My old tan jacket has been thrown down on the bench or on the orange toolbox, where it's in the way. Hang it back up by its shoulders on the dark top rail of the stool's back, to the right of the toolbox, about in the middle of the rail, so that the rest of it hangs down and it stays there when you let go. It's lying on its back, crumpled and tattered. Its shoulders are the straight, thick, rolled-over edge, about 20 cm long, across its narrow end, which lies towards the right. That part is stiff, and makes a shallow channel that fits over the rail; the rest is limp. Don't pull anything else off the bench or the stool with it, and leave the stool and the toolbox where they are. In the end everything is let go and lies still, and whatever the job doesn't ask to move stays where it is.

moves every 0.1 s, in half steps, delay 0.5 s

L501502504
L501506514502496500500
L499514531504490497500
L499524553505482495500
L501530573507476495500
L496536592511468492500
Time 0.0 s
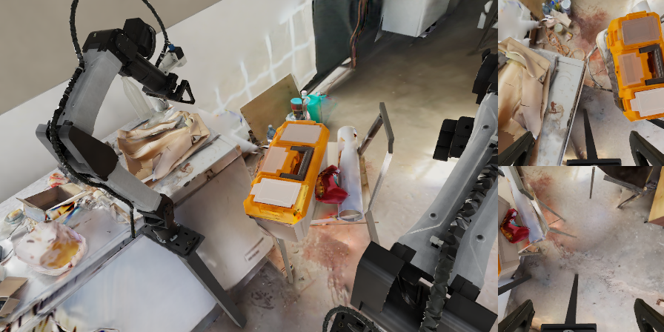C545 R576603334525590536585498447093 L426602431526589538584499446093

L492542605514462489500
L488546614518458487500
L485546621522454486500
L480550626523452484500
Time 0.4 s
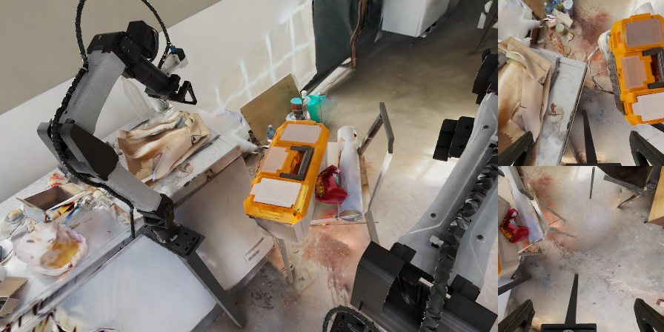C545 R576603334525590536585498447093 L427604434525589539586498449093

L476552624525448481500
L469552621529446481500
L464552616531446478500
L459550609533446478500
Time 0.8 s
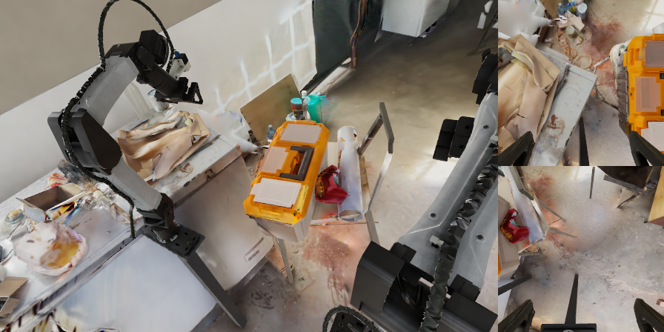C545 R576603334525590536585498447093 L425614447520587544594496465093

L455546600535446478500
L453542590535448478500
L453538580535450478500
L452532572535452478500
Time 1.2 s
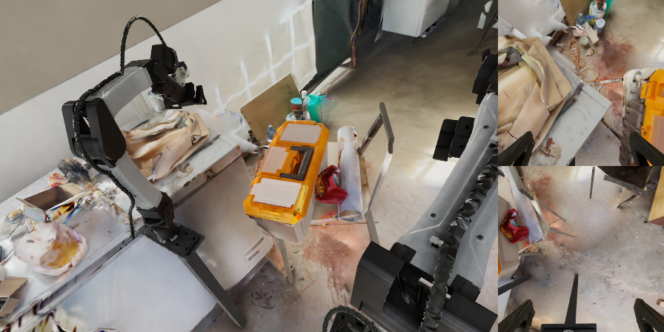C545 R576603334525590536585498447093 L421627462513583554599492488093

L452526559535456478500
L454520551533460480500
L459514542529466483500
L466506537528470485500
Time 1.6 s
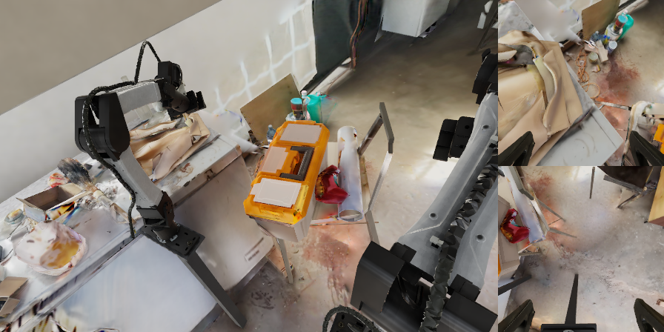C545 R576603334525590536585498447093 L415639473505577564598483512093

L473502529522476488500
L478496522519482491500
L483492517513488496500
L488492512510492498500
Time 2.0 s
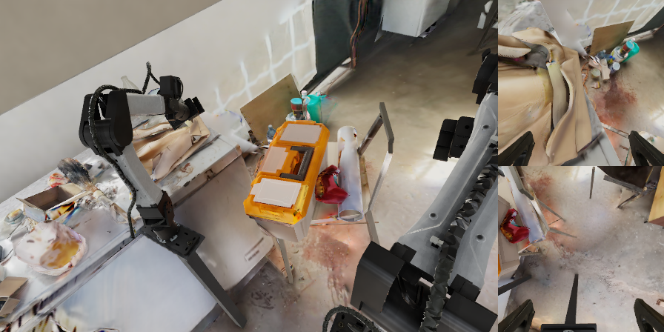C545 R576603334525590536585498447093 L408648479498570572592473529093

L492494510506494499500
L491498508504496499500
L493500507
L493500505
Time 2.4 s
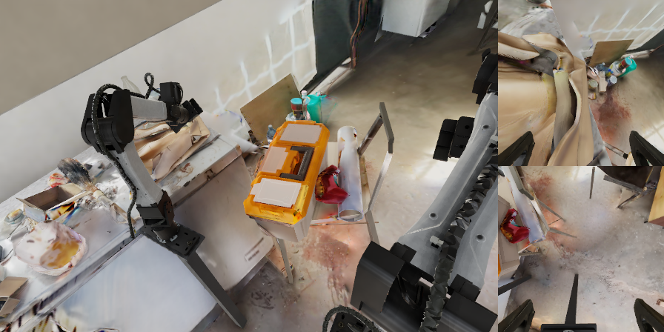C545 R576603334525590536585498447093 L405650482494564577587465536093

L494502503
hold
hold
hold
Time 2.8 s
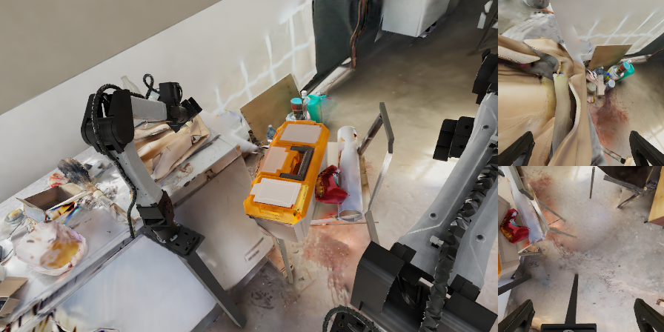C545 R576603334525590536585498447093 L405649483494562578586463536093

hold
hold
hold
hold
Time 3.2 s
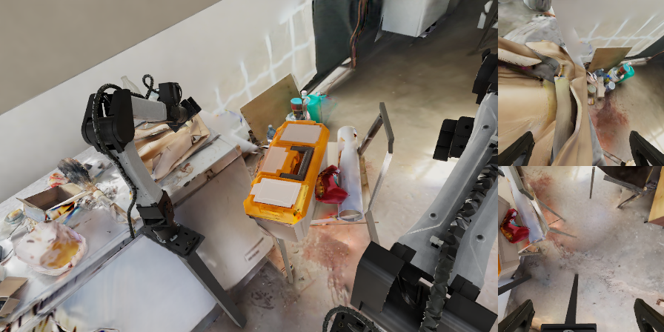C545 R576603334525590536585498447093 L404649484493561579585463537093

L497516517500500500460
L494530536500500500460
L492540548502500500460
L496524556506500499476
L502496555512502500485
L505486550514502499500
L505494540510502500500
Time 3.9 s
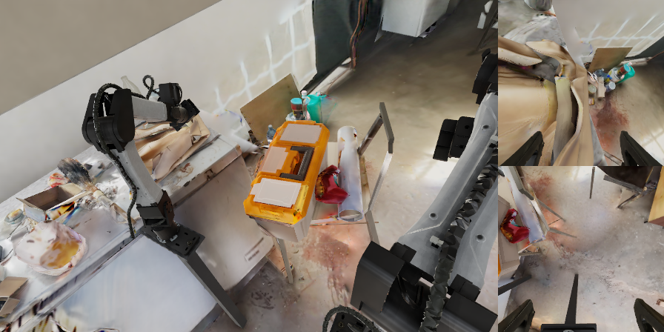C545 R576603334525590536585498447093 L403651484492562578585463538064

L506496533508504499500
L505488530508504499500
L505486528508502501500
L507490525508502501500
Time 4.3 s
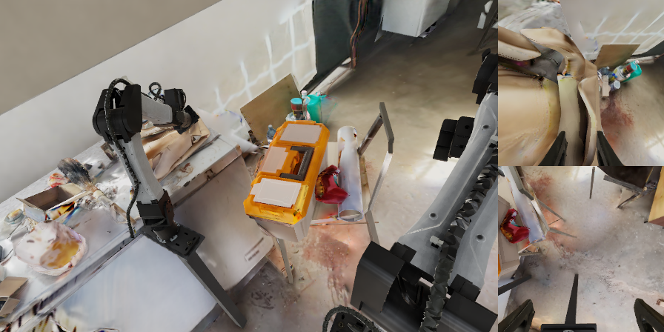C545 R576603334525590536585498447093 L402660489491564576584464540031

L509494527506504501500
L509494527506504501500
L509492525506502501500
L508488521506502501500
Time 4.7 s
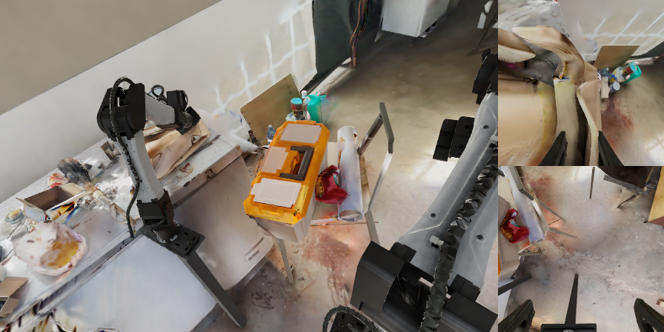C545 R576603334525590536585498447093 L402662492491563577584464539031

L507486517506504501500
L509486517
L509486515
L509486515
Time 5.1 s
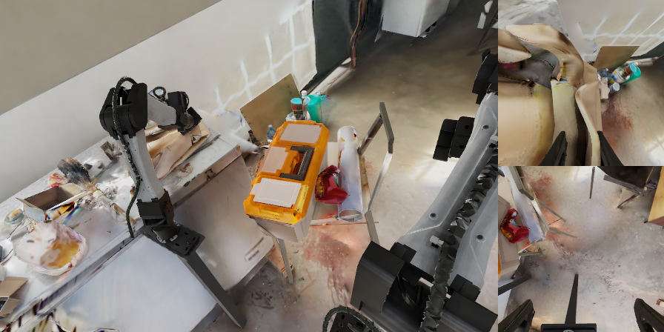C545 R576603334525590536585498447093 L402664494491563578584463539031

L509486515
L509486515
L506486513
L506488509
L505488507
L503490504
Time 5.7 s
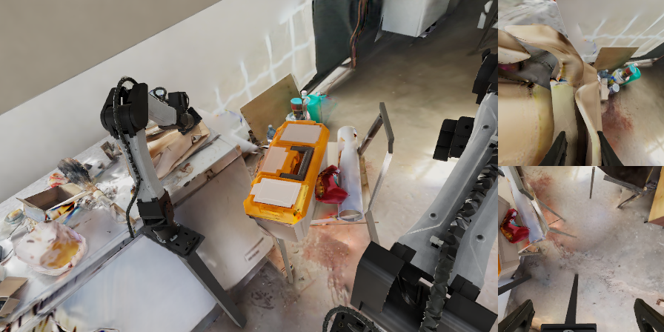C545 R576603334525590536585498447093 L402664494491562578584463539031

L501492504
L500494502
hold
L499506494
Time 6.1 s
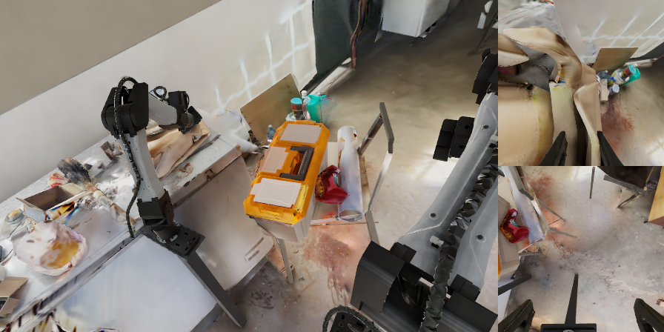C545 R576603334525590536585498447093 L402664496491561578585464538031

L499506492
L499506492
L499506492
L499506492
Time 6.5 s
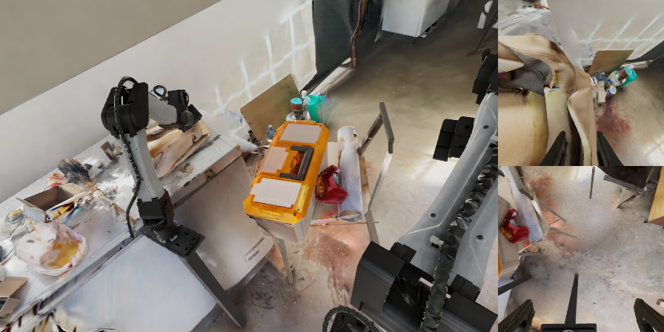C545 R576603334525590536585498447093 L403662497492559580585462536031

L499506494
L499506494
L499506494
L499504494
L499502496
L499502496
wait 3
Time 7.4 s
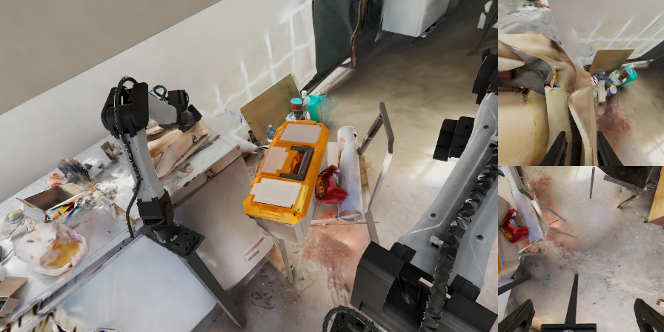C545 R576603334525590536585498447093 L403662497492560580585462537031

L498496500
L498496500500498500470
L500496500500498500470
L496500499498498500488
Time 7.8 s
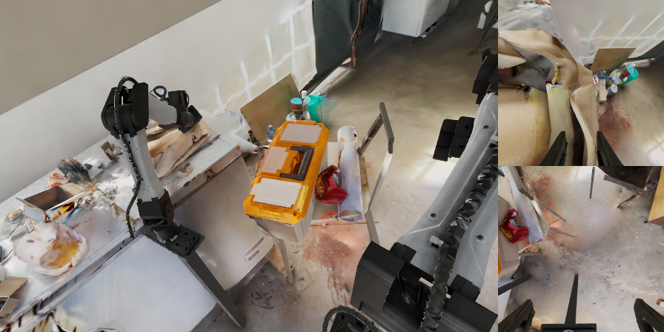C545 R576603334525590536585498447093 L403663496492561579585463537031

L498500498498498500492
L498500498498498500492
L498500498498498500492
L493472497503498493492
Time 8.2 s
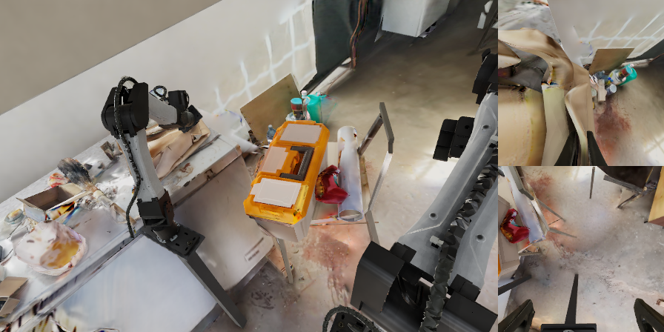C545 R576603334525590536585498447093 L403663496493560580585462536011

L491442494506498489492
L490406492514500475493
L489372494524500465493
L491350496533502457493
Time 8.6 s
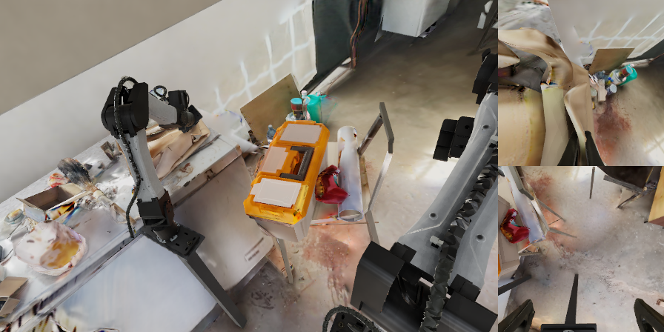C545 R576603334525590536585498447093 L403663496493560579585462536008

L499344496536504453493
L510346498536506451493
L516344499537508449493
L522338500539510448493
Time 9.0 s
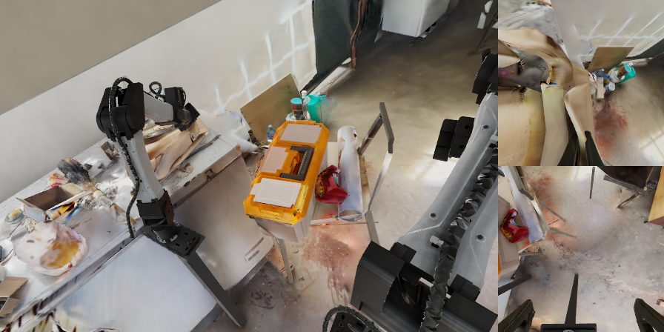C545 R576603334525590536585498447093 L402657494495561579583458538008

L527324501543510447493
L526352510540510460493
L528338511542512462493
L529322513546512459493
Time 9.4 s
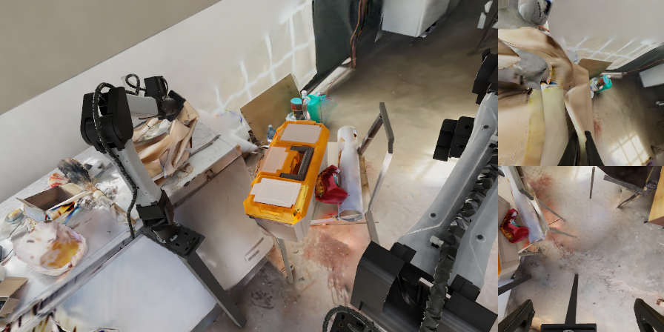C545 R576603334525590536585498447093 L398638491502552585571439535008

L524336512545512468493
L523354512543510478493
L526340510546510473493
L523354512543510480493
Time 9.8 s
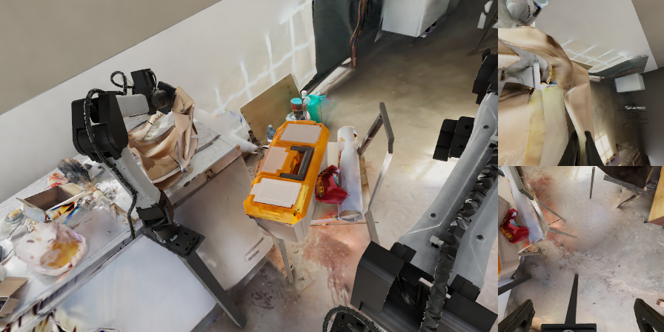C545 R576603334525590536585498447093 L399626488511544589556424531008

L526318510550510471493
L524328508549512477493
L521344506548510483493
L527326501551510479493
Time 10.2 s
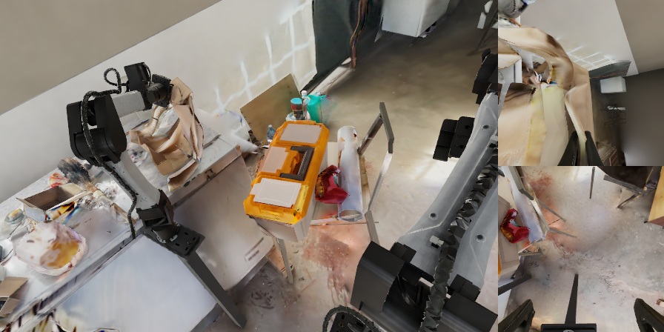C545 R576603334525590536585498447093 L400617488516538591545415528008

L523340502550510483493
L521346504549510487493
L519356503547510492493
L526324499554510482493
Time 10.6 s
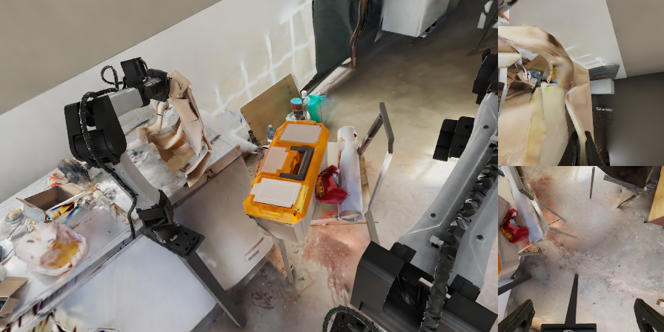C545 R576603334525590536585498447093 L402610488519533593536410525008

L524324500554510484493
L522328498554510486493
L522340498554510492493
L522352498550512495493
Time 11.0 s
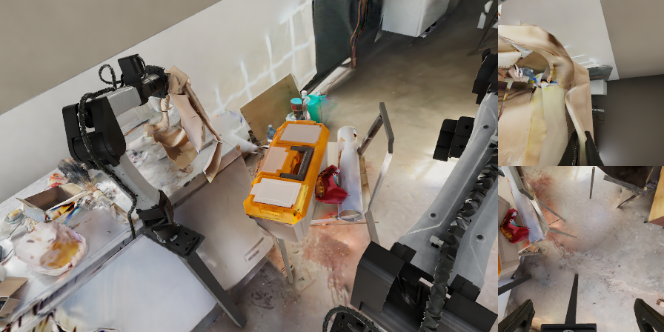C545 R576603334525590536585498447093 L402606488520530593530407523008

L537324491556512484493
L537324491556512484493
L533334492555510488493
L521354494552508493493
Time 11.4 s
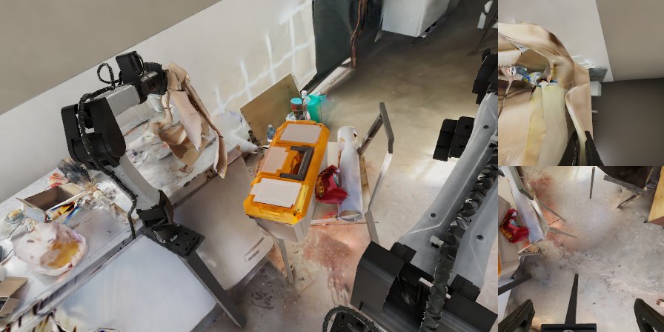C545 R576603334525590536585498447093 L402602488520526594524405522008

L528342489554506484493
L526350489550506485493
L523354490551504489493
L535330478556506482493
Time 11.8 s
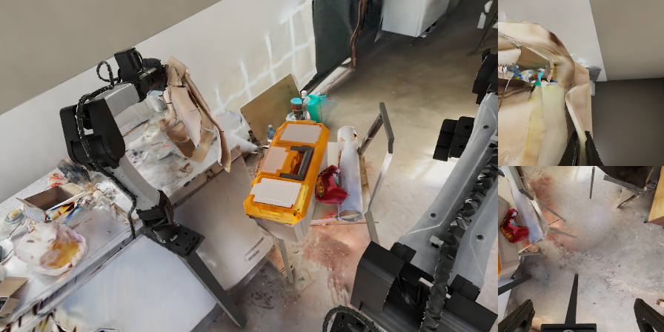C545 R576603334525590536585498447093 L405597488522522595519403518008

L527334479554504484493
L523340482553504488493
L512352486552502493493
L526336477554504484493
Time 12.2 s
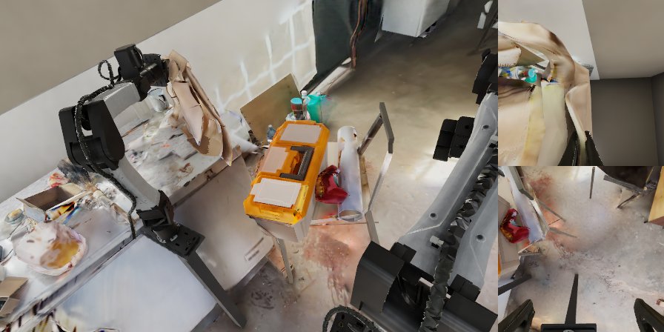C545 R576603334525590536585498447093 L408593488524517595514402514008

L526344477552504485493
L522346478552504487493
L511352480551502491493
L531336468551508489493
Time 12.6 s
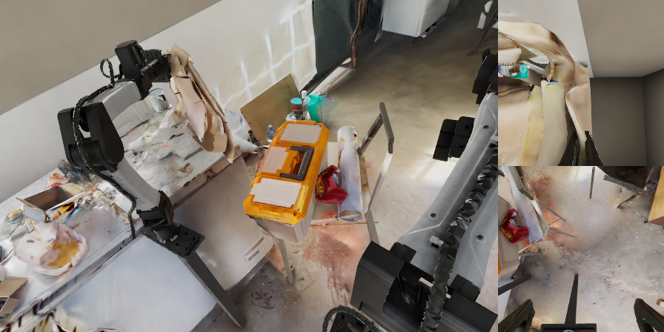C545 R576603334525590536585498447093 L411588486526513596509401511008

L531342470551508489493
L527348471549508491493
L542340460547512488493
L532354466545510488493
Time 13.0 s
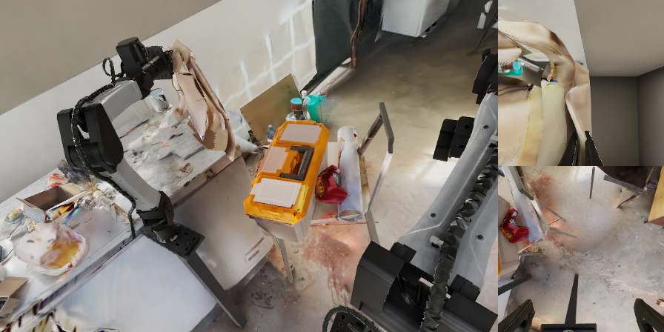C545 R576603334525590536585498447093 L414586486527510596505401509008

L553350458544514486493
L538364461542510486493
L547364457540512485493
L552360452540512485493
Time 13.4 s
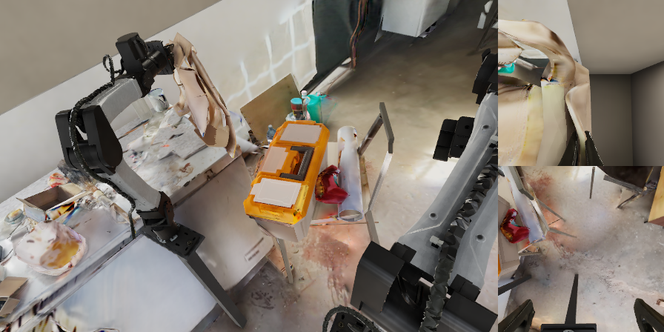C545 R576603334525590536585498447093 L418580484529506595502400505008

L541366458540510485493
L548362453542512482493
L554362448541512480493
L567360443541514480493
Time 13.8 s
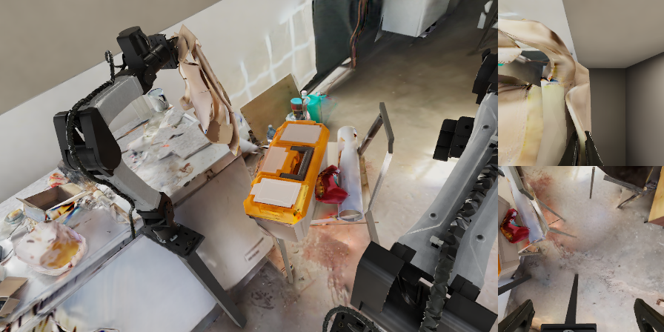C545 R576603334525590536585498447093 L425575482535502594499400503008

L548366451539510481493
L521372460539506481493
L521372458539504479493
L540368450539506477493
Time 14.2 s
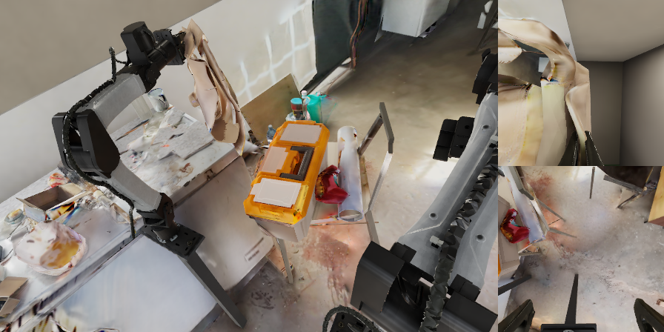C545 R576603334525590536585498447093 L434571478540500591497400502008

L558360441540510475493
L545364447540510476493
L517372460539504477493
L517376460536504475493
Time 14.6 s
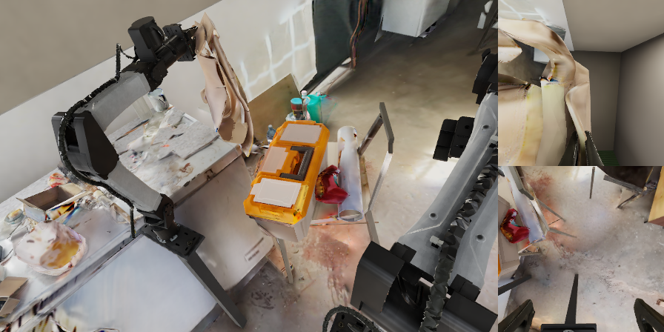C545 R576603334525590536585498447093 L444568474547498588494400501008

L536374451538506473493
L556366439537512471493
L545372447537510471493
L542374450535510469493
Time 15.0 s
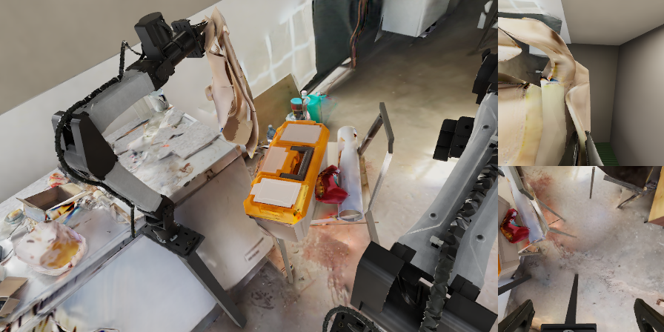C545 R576603334525590536585498447093 L454565469553496585492400500008

L542380452535508467493
L553380446534510465493
L543384456533510468493
L542384454533512468493
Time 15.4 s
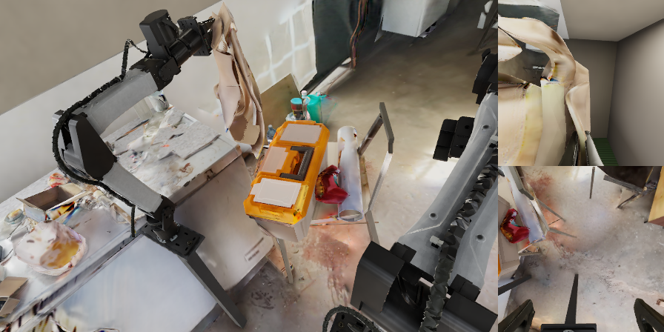C545 R576603334525590536585498447093 L462562464556494583490400499008

L542384452530512466493
L553382442530514464493
L540384450530512464493
L539388448528514464493
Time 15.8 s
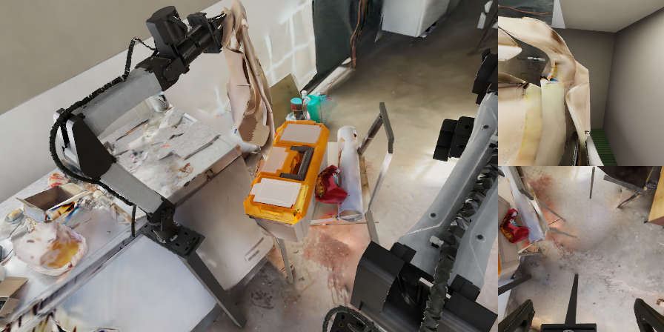C545 R576603334525590536585498447093 L472560457561491579487401499008

L539388446528514462493
L550386438525516461493
L539388446526514463493
L537390445525514461493
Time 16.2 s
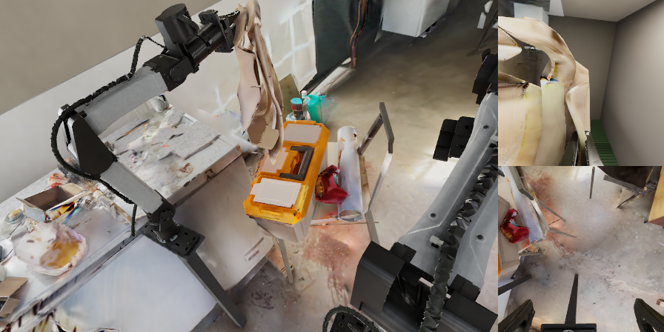C545 R576603334525590536585498447093 L482558451567490574486401499008

L537390445525514459493
L548390437523516457493
L537390445523514459493
L534390443521514458493
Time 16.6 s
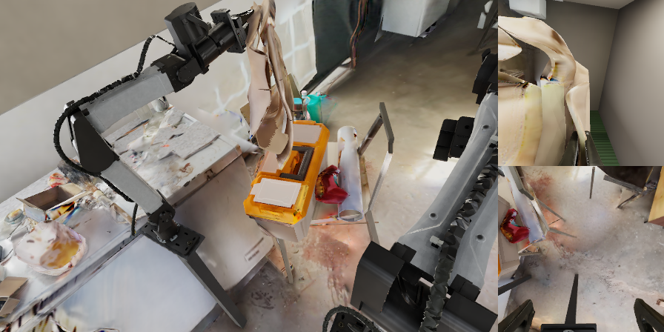C545 R576603334525590536585498447093 L491557443572489568484401501008

L534388443521514458493
L542388438520516456493
L532390443519514456493
L523392449519512456493
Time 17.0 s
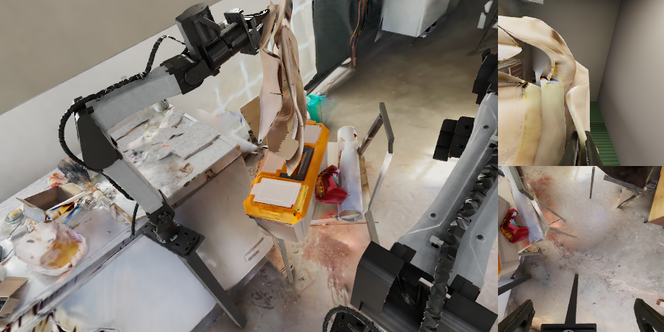C545 R576603334525590536585498447093 L501557436577488562483402502008

L515392459517510456493
L511390461517510456493
L508390464517508456493
L504392467515508457493
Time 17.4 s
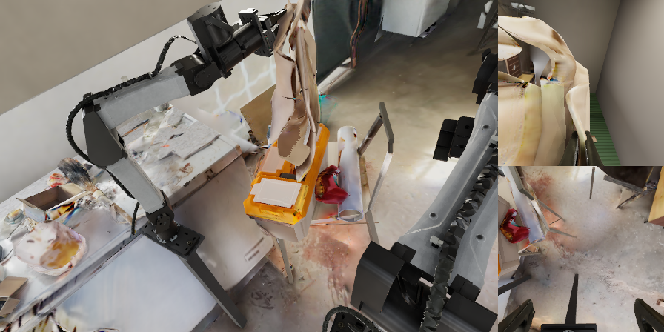C545 R576603334525590536585498447093 L510556428582486556481402503008

L499392472515506457493
L495394474515506457493
L494394477515506457493
L496394476515506457493
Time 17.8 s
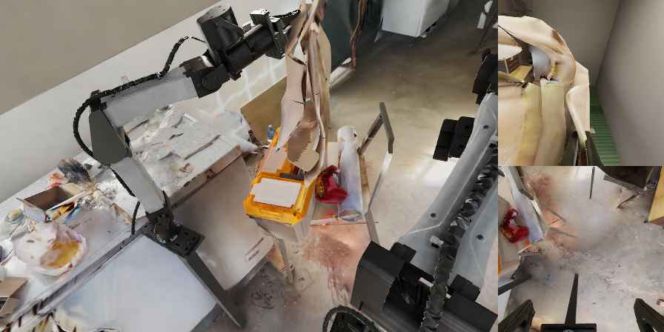C545 R576603334525590536585498447093 L516556422585485551481402504008

L495394474515506457493
L492394477513504457493
L486394480513504457493
L483394485513502457493
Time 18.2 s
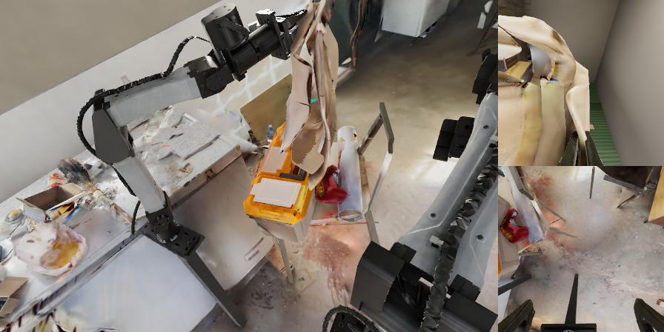C545 R576603334525590536585498447093 L520556419586485549480402505008

L481394487513502457493
L481396487515502457493
L481396487515502457493
L479400487513502459493
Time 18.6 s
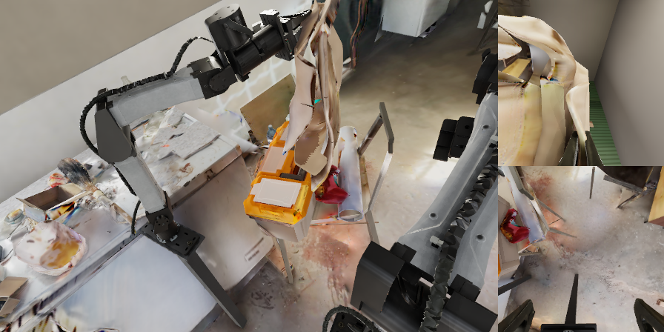C545 R576603334525590536585498447093 L522556418587484547480402505008

L479412487512502463493
L480428489511500470493
L482446493508500476493
L487462496507500482493
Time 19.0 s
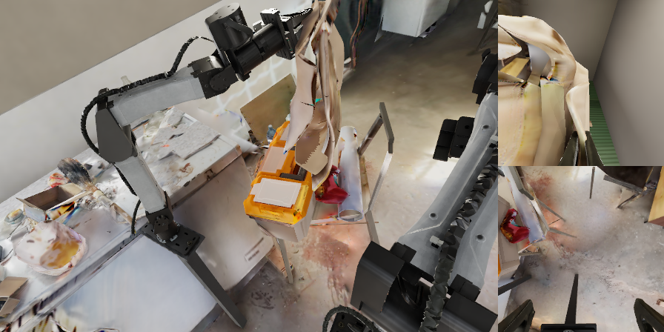C545 R576603334525590536585498447093 L522555418586483547478403505008

L489472498506500487493
L492478499504500489493
L496488501503500493493
hold
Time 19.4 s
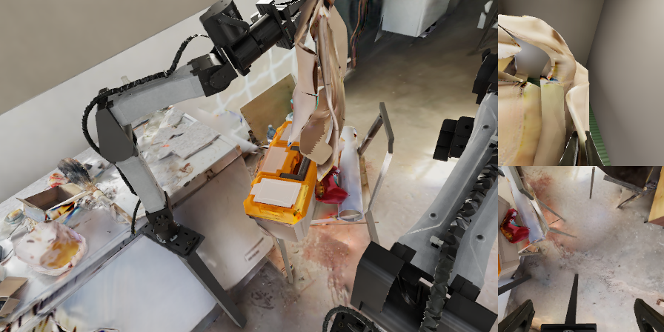C545 R576603334525590536585498447093 L521547417584473546468405502008

L500504502
L502508502
L503510504
L505510503
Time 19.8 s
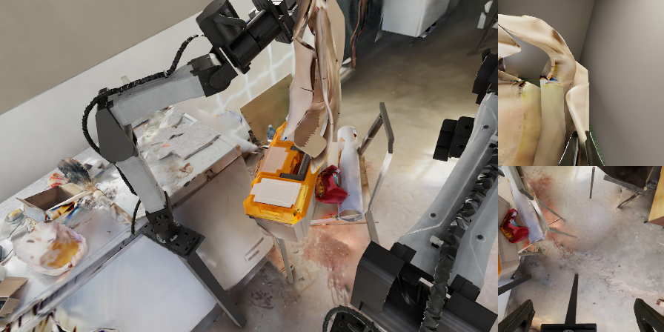C545 R576603334525590536585498447093 L520543416582466546462408500008

L504510501
L504510499
L504508501
L502508502
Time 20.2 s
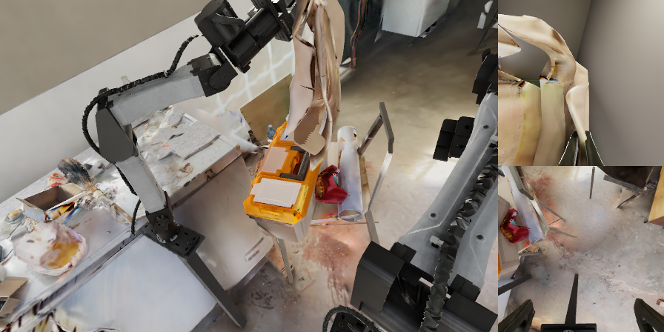C545 R576603334525590536585498447093 L519541416582464545460408500008

L502508502
L504508499
L504508499
L527512481498508502493
L550516463498514500493
L570518447496520499493
L558504447497518496493
L549486443498520490493
L542468442499518486493
L548462439499520484493
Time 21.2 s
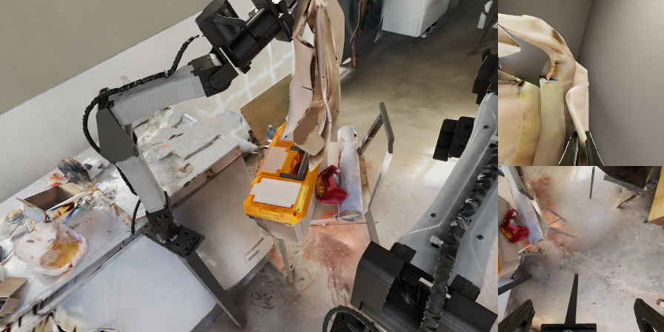C545 R576603334525590536585498447093 L521543416582465545461408500008

L536464449501516484493
L539472446499518484493
L543476446499518484493
L554472439499520484493
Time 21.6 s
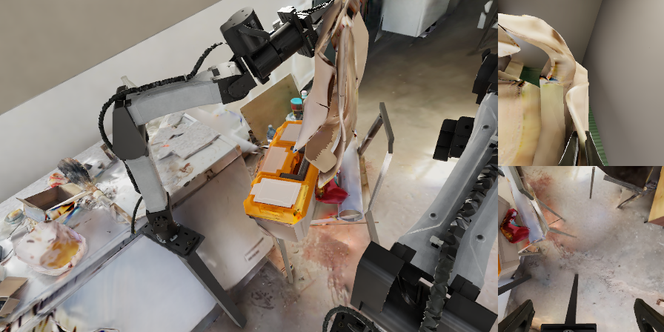C545 R576603334525590536585498447093 L533551409588470538465406507008

L537468447499518484493
L537472447497520484493
L540474450497520482493
L550476448497522482493
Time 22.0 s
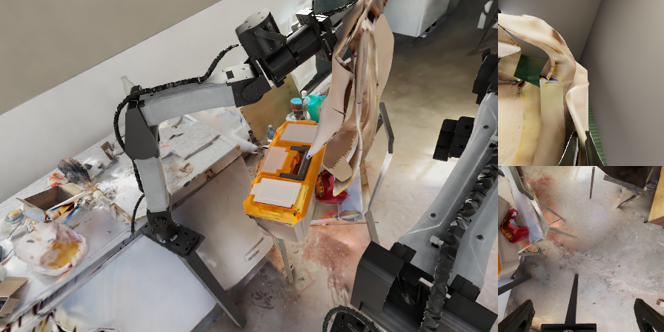C545 R576603334525590536585498447093 L542552401590469531465407511008

L557494453499518486493
L557510457500516490493
L551512466501510492493
L544518484503504493493
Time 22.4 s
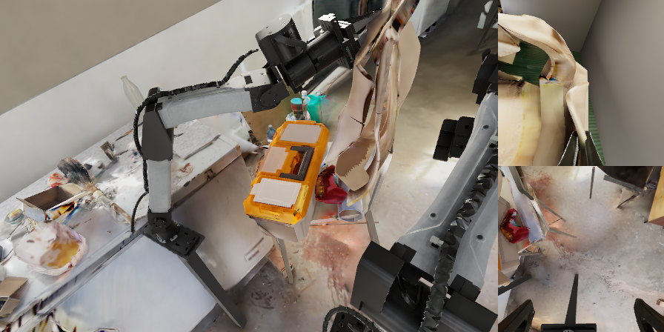C545 R576603334525590536585498447093 L551554393592468523464408515008

L540522495505498495493
L537524503507496495493
L521504502507496493493
L518510509507494495493
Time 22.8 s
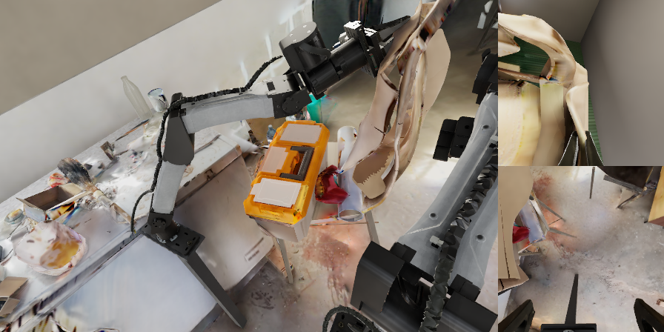C545 R576603334525590536585498447093 L563559388593467515465408519008

L515512518509492494493
L521518525511492494493
L520532533511488496493
L517542540512484500493
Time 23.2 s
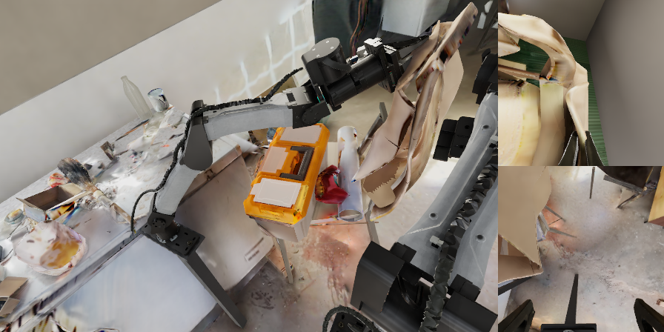C545 R576603334525590536585498447093 L572570387594470514468407519008

L513542549513482502493
L504536556513480502493
L499534561512478500493
L495534562512478500493
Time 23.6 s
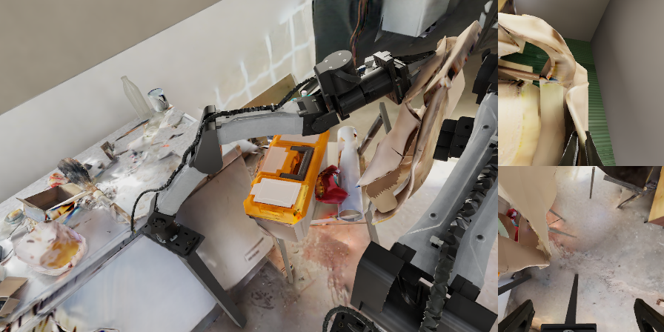C545 R576603334525590536585498447093 L577579388595473514471406516008

L493544564513476502493
L496560566513476506493
L498566565514476508493
L494566570512476508493
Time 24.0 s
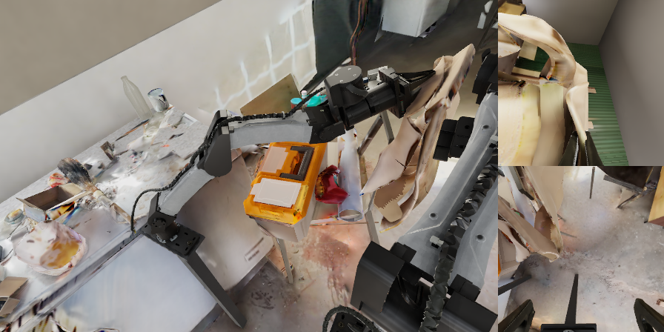C545 R576603334525590536585498447093 L581592392596480517478403511008

L491562575512474508493
L486544570511474504493
L481534575511472502493
L476532580511470502493
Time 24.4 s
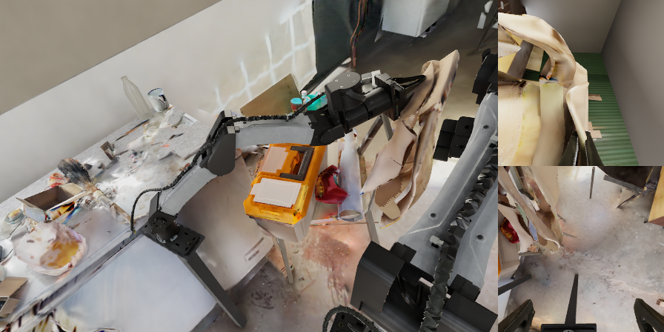C545 R576603334525590536585498447093 L581600401595482524481402505008

L477524573508472501493
L474532568508472501493
L474536558506474501493
L476538547506478501493
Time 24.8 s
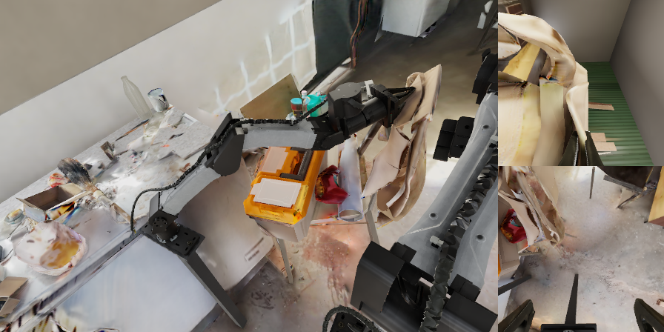C545 R576603334525590536585498447093 L581613410594489533488401500008

L481528532506484499493
L482524522506486499493
L482518515506488497493
L482514513505488495493
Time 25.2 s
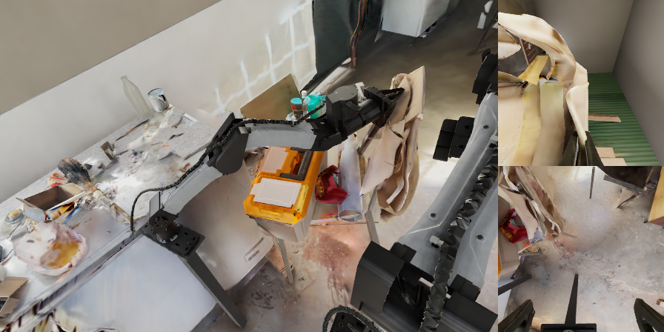C545 R576603334525590536585498447093 L578618419590490543491400496008

L483510509505490495493
L485510509505492495493
L487510506503492495493
L487510506503492495493
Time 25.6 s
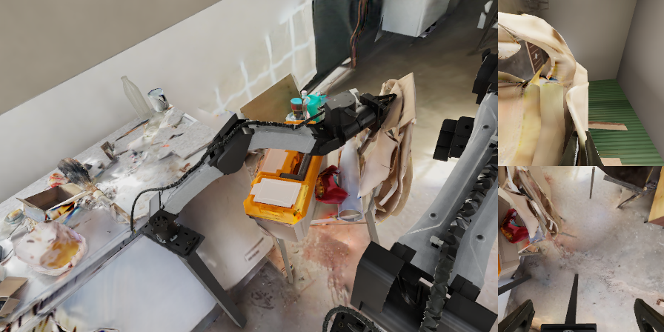C545 R576603334525590536585498447093 L576625423587492548494400495008

L487512506503492495493
L487510508503492495493
L491506508504494497493
L491502506504494497493
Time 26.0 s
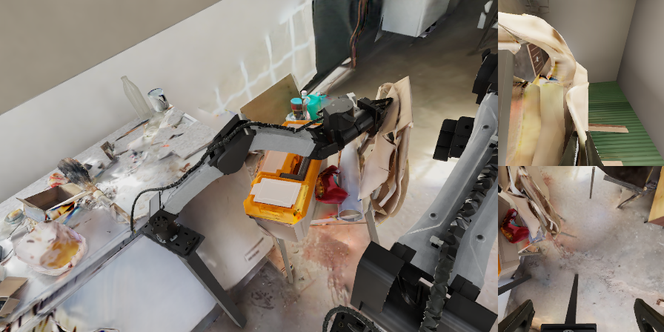C545 R576603334525590536585498447093 L575628424586492550494400494008

L493498505504494497493
L493496505504494497493
L493496507504494497493
L493498505
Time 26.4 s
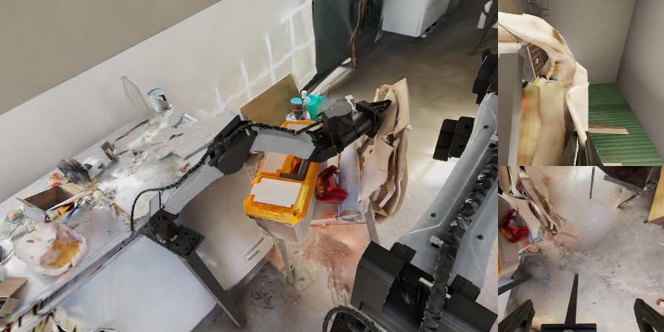C545 R576603334525590536585498447093 L574630424585491551493400494008

L496500503
hold
hold
hold
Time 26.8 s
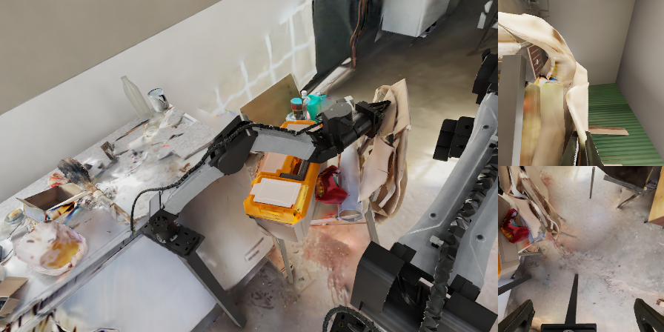C545 R576603334525590536585498447093 L573630425585490552493400493008

hold
hold
hold
L501518494500502498493
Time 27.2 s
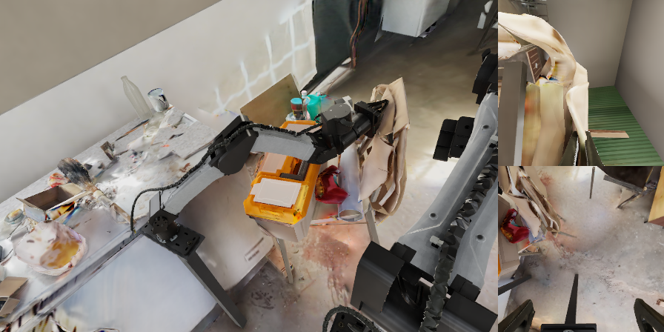C545 R576603334525590536585498447093 L573630426583489554492401492008

L499540486499502496493
L498548488
L498550490498502498493
L499540492
L497520492
L491516494497502494493
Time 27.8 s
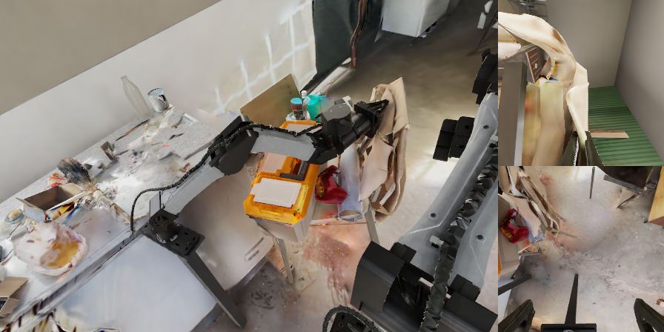C545 R576603334525590536585498447093 L572631426583488554491401492008

L487522496497502494493
L485526497495502493493
L486532499495502495493
L487534498
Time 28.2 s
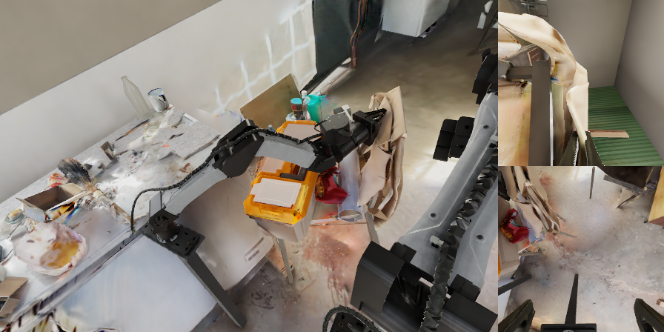C545 R576603334525590536585498447093 L572638425583488554491401491008

L492534499496502499493
L494532499495502497493
L494534499493502497493
L492536499493502497493
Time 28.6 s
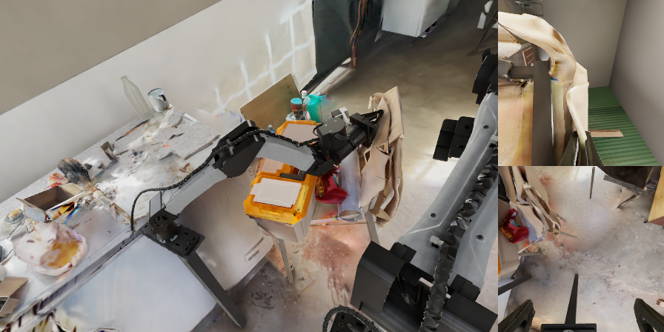C545 R576603334525590536585498447093 L570638425582483554486401491008

L496532499494502499493
L498532498492502501493
L500532498493502505493
L500532500493502505493
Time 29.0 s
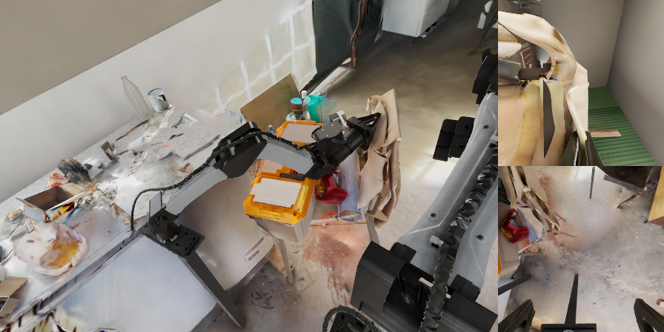C545 R576603334525590536585498447093 L568640425582481554484402491008

L500532500493502505493
L500532500493502505493
L500532498493502505493
L502530500495502507493
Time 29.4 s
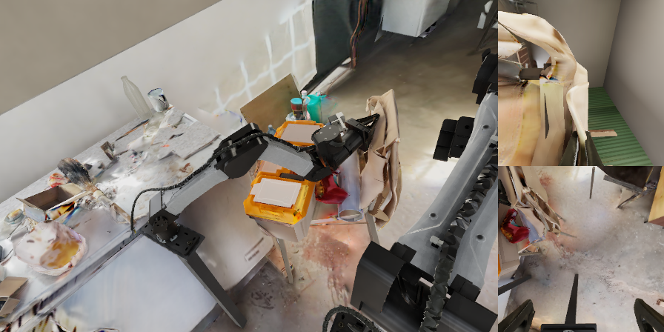C545 R576603334525590536585498447093 L567641425581479554481402490008

L502530500495502507493
L502530500495502507493
L502530500496502509493
L502522500496502509514
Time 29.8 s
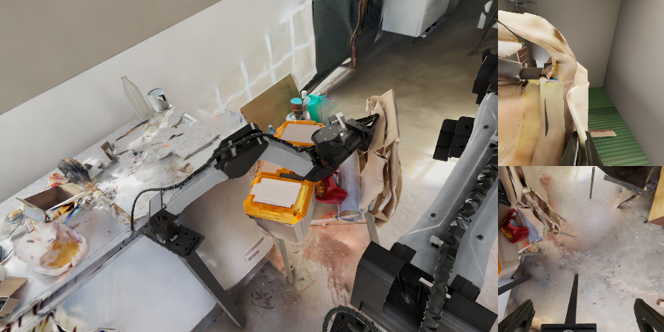C545 R576603334525590536585498447093 L567641425581478554480402491008

L502516500497502509513
L502508498497502509531
L504502499500500512520
L504504499501500514529
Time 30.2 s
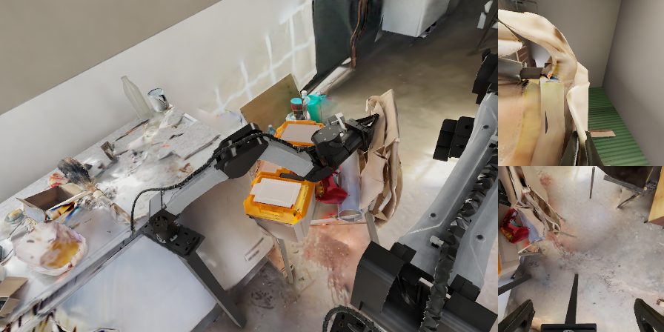C545 R576603334525590536585498447093 L567641425581478554479403492008

L502502502501500514518
L485504497501500514510
L468510492499500516500
L455510488499500516500
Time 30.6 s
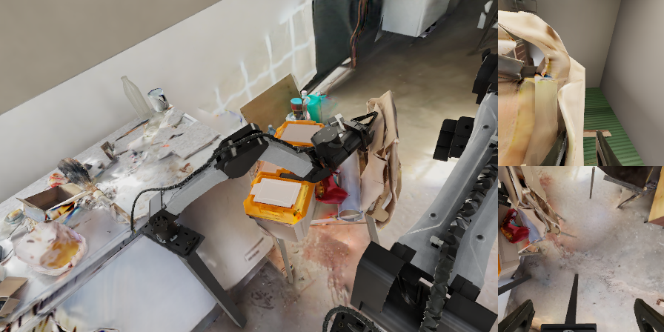C545 R576603334525590536585498447093 L566641425581477554477403494034

L453502486501500514500
L447480485503500526500
L440460484507500539500
L436434481509500549500
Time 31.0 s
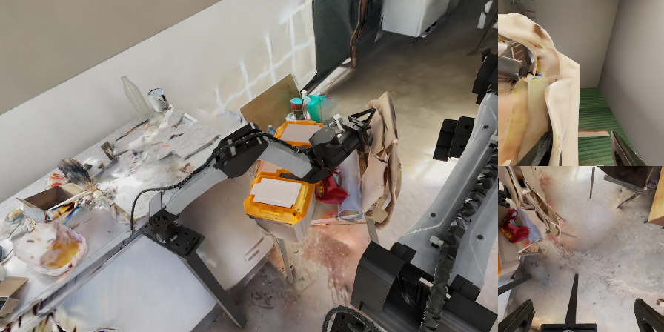C545 R576603334525590536585498447093 L564640424581476554476403494058

L437428479513502559500
L461476485510502555500
L484534493505502552500
L504586499501500549500
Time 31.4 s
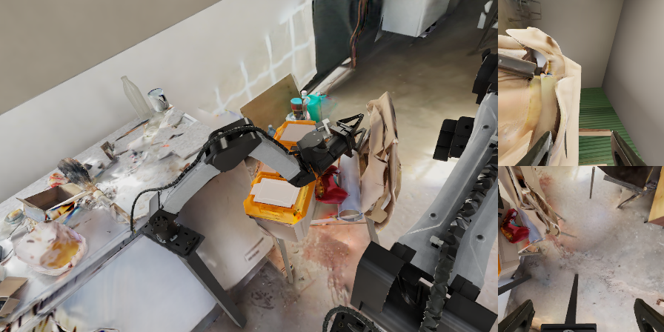C545 R576603334525590536585498447093 L555641422582481554480402495058

L508606501496500547500
L506594501497500541500
L506586501499500539500
L506578501498500535500
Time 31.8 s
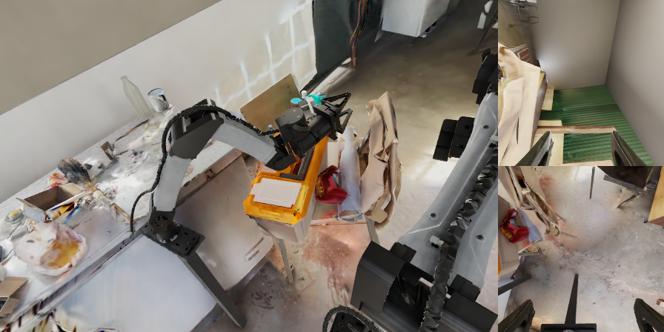C545 R576603334525590536585498447093 L544618419583482553486402489058

L506566501497500529500
L504556501496500523500
L502544502497500517500
L502530502498500511500
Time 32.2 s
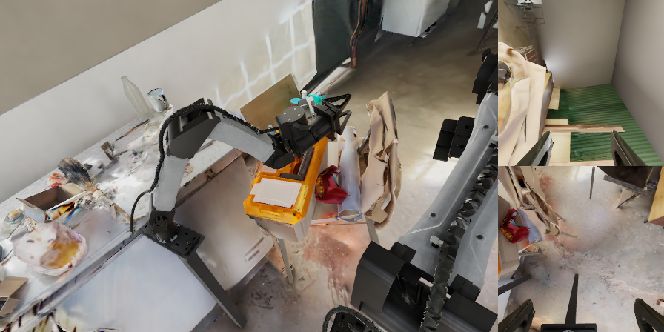C545 R576603334525590536585498447093 L545621418584488553493401489058

L500516502
hold
L500496500
L498494500
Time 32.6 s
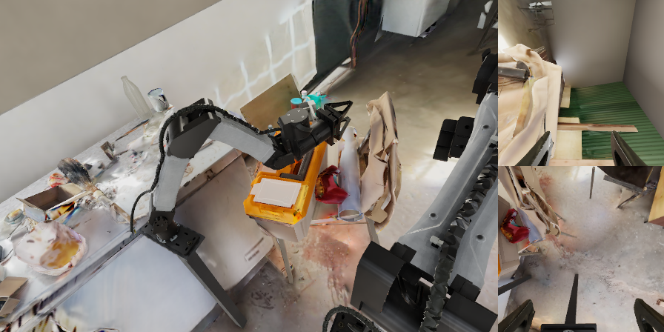C545 R576603334525590536585498447093 L545627418585496553503401489058

L498494502
L498494502
L500492500
L500492500
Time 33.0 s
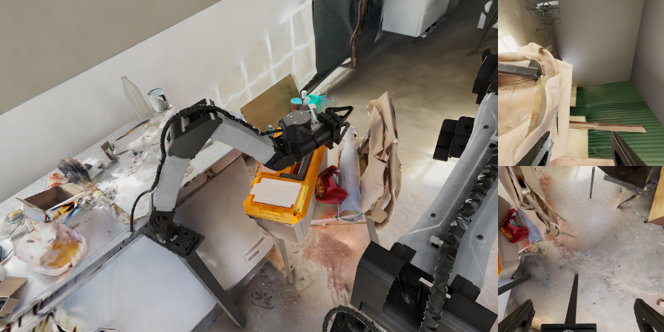C545 R576603334525590536585498447093 L545631418585501553507401490058

L500492502
L500494502
L500494500
L500494500
L500494502
L500496500
L500496500
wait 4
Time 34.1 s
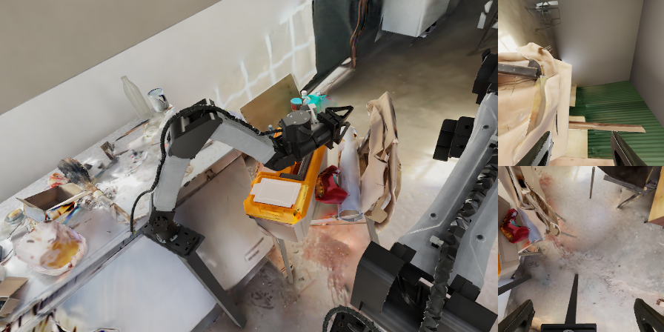C545 R576603334525590536585498447093 L545631418585500553507401489058

hold
hold
hold
hold
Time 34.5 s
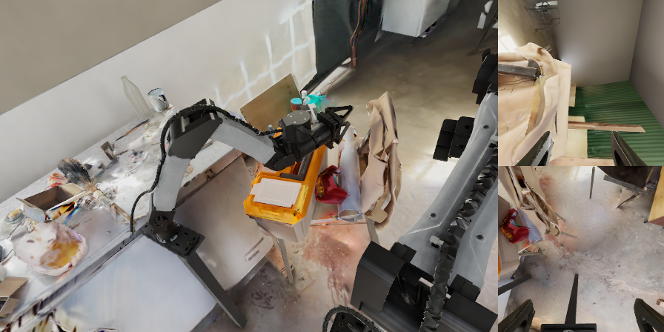C545 R576603334525590536585498447093 L545630418585500553507401489058

hold
hold
hold
hold
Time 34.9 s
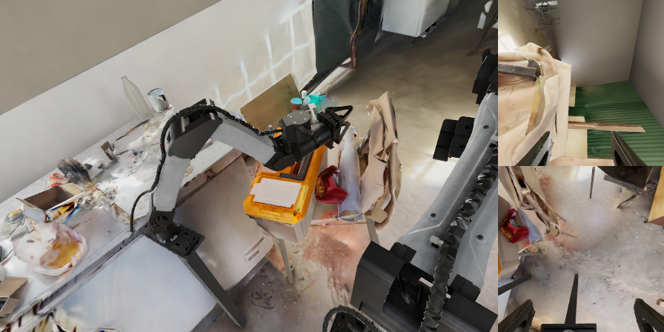C545 R576603334525590536585498447093 L545630418585500553507401489058

hold
hold
hold
hold
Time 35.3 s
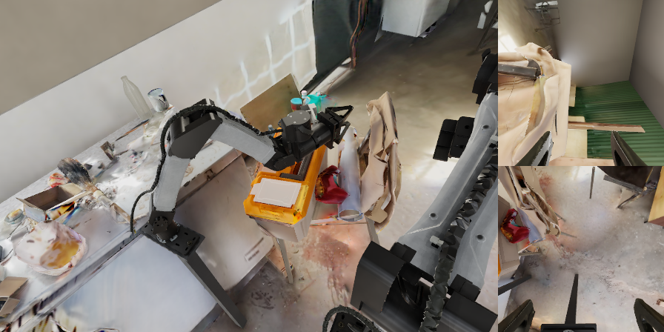C545 R576603334525590536585498447093 L545630418585500553506401489058

done
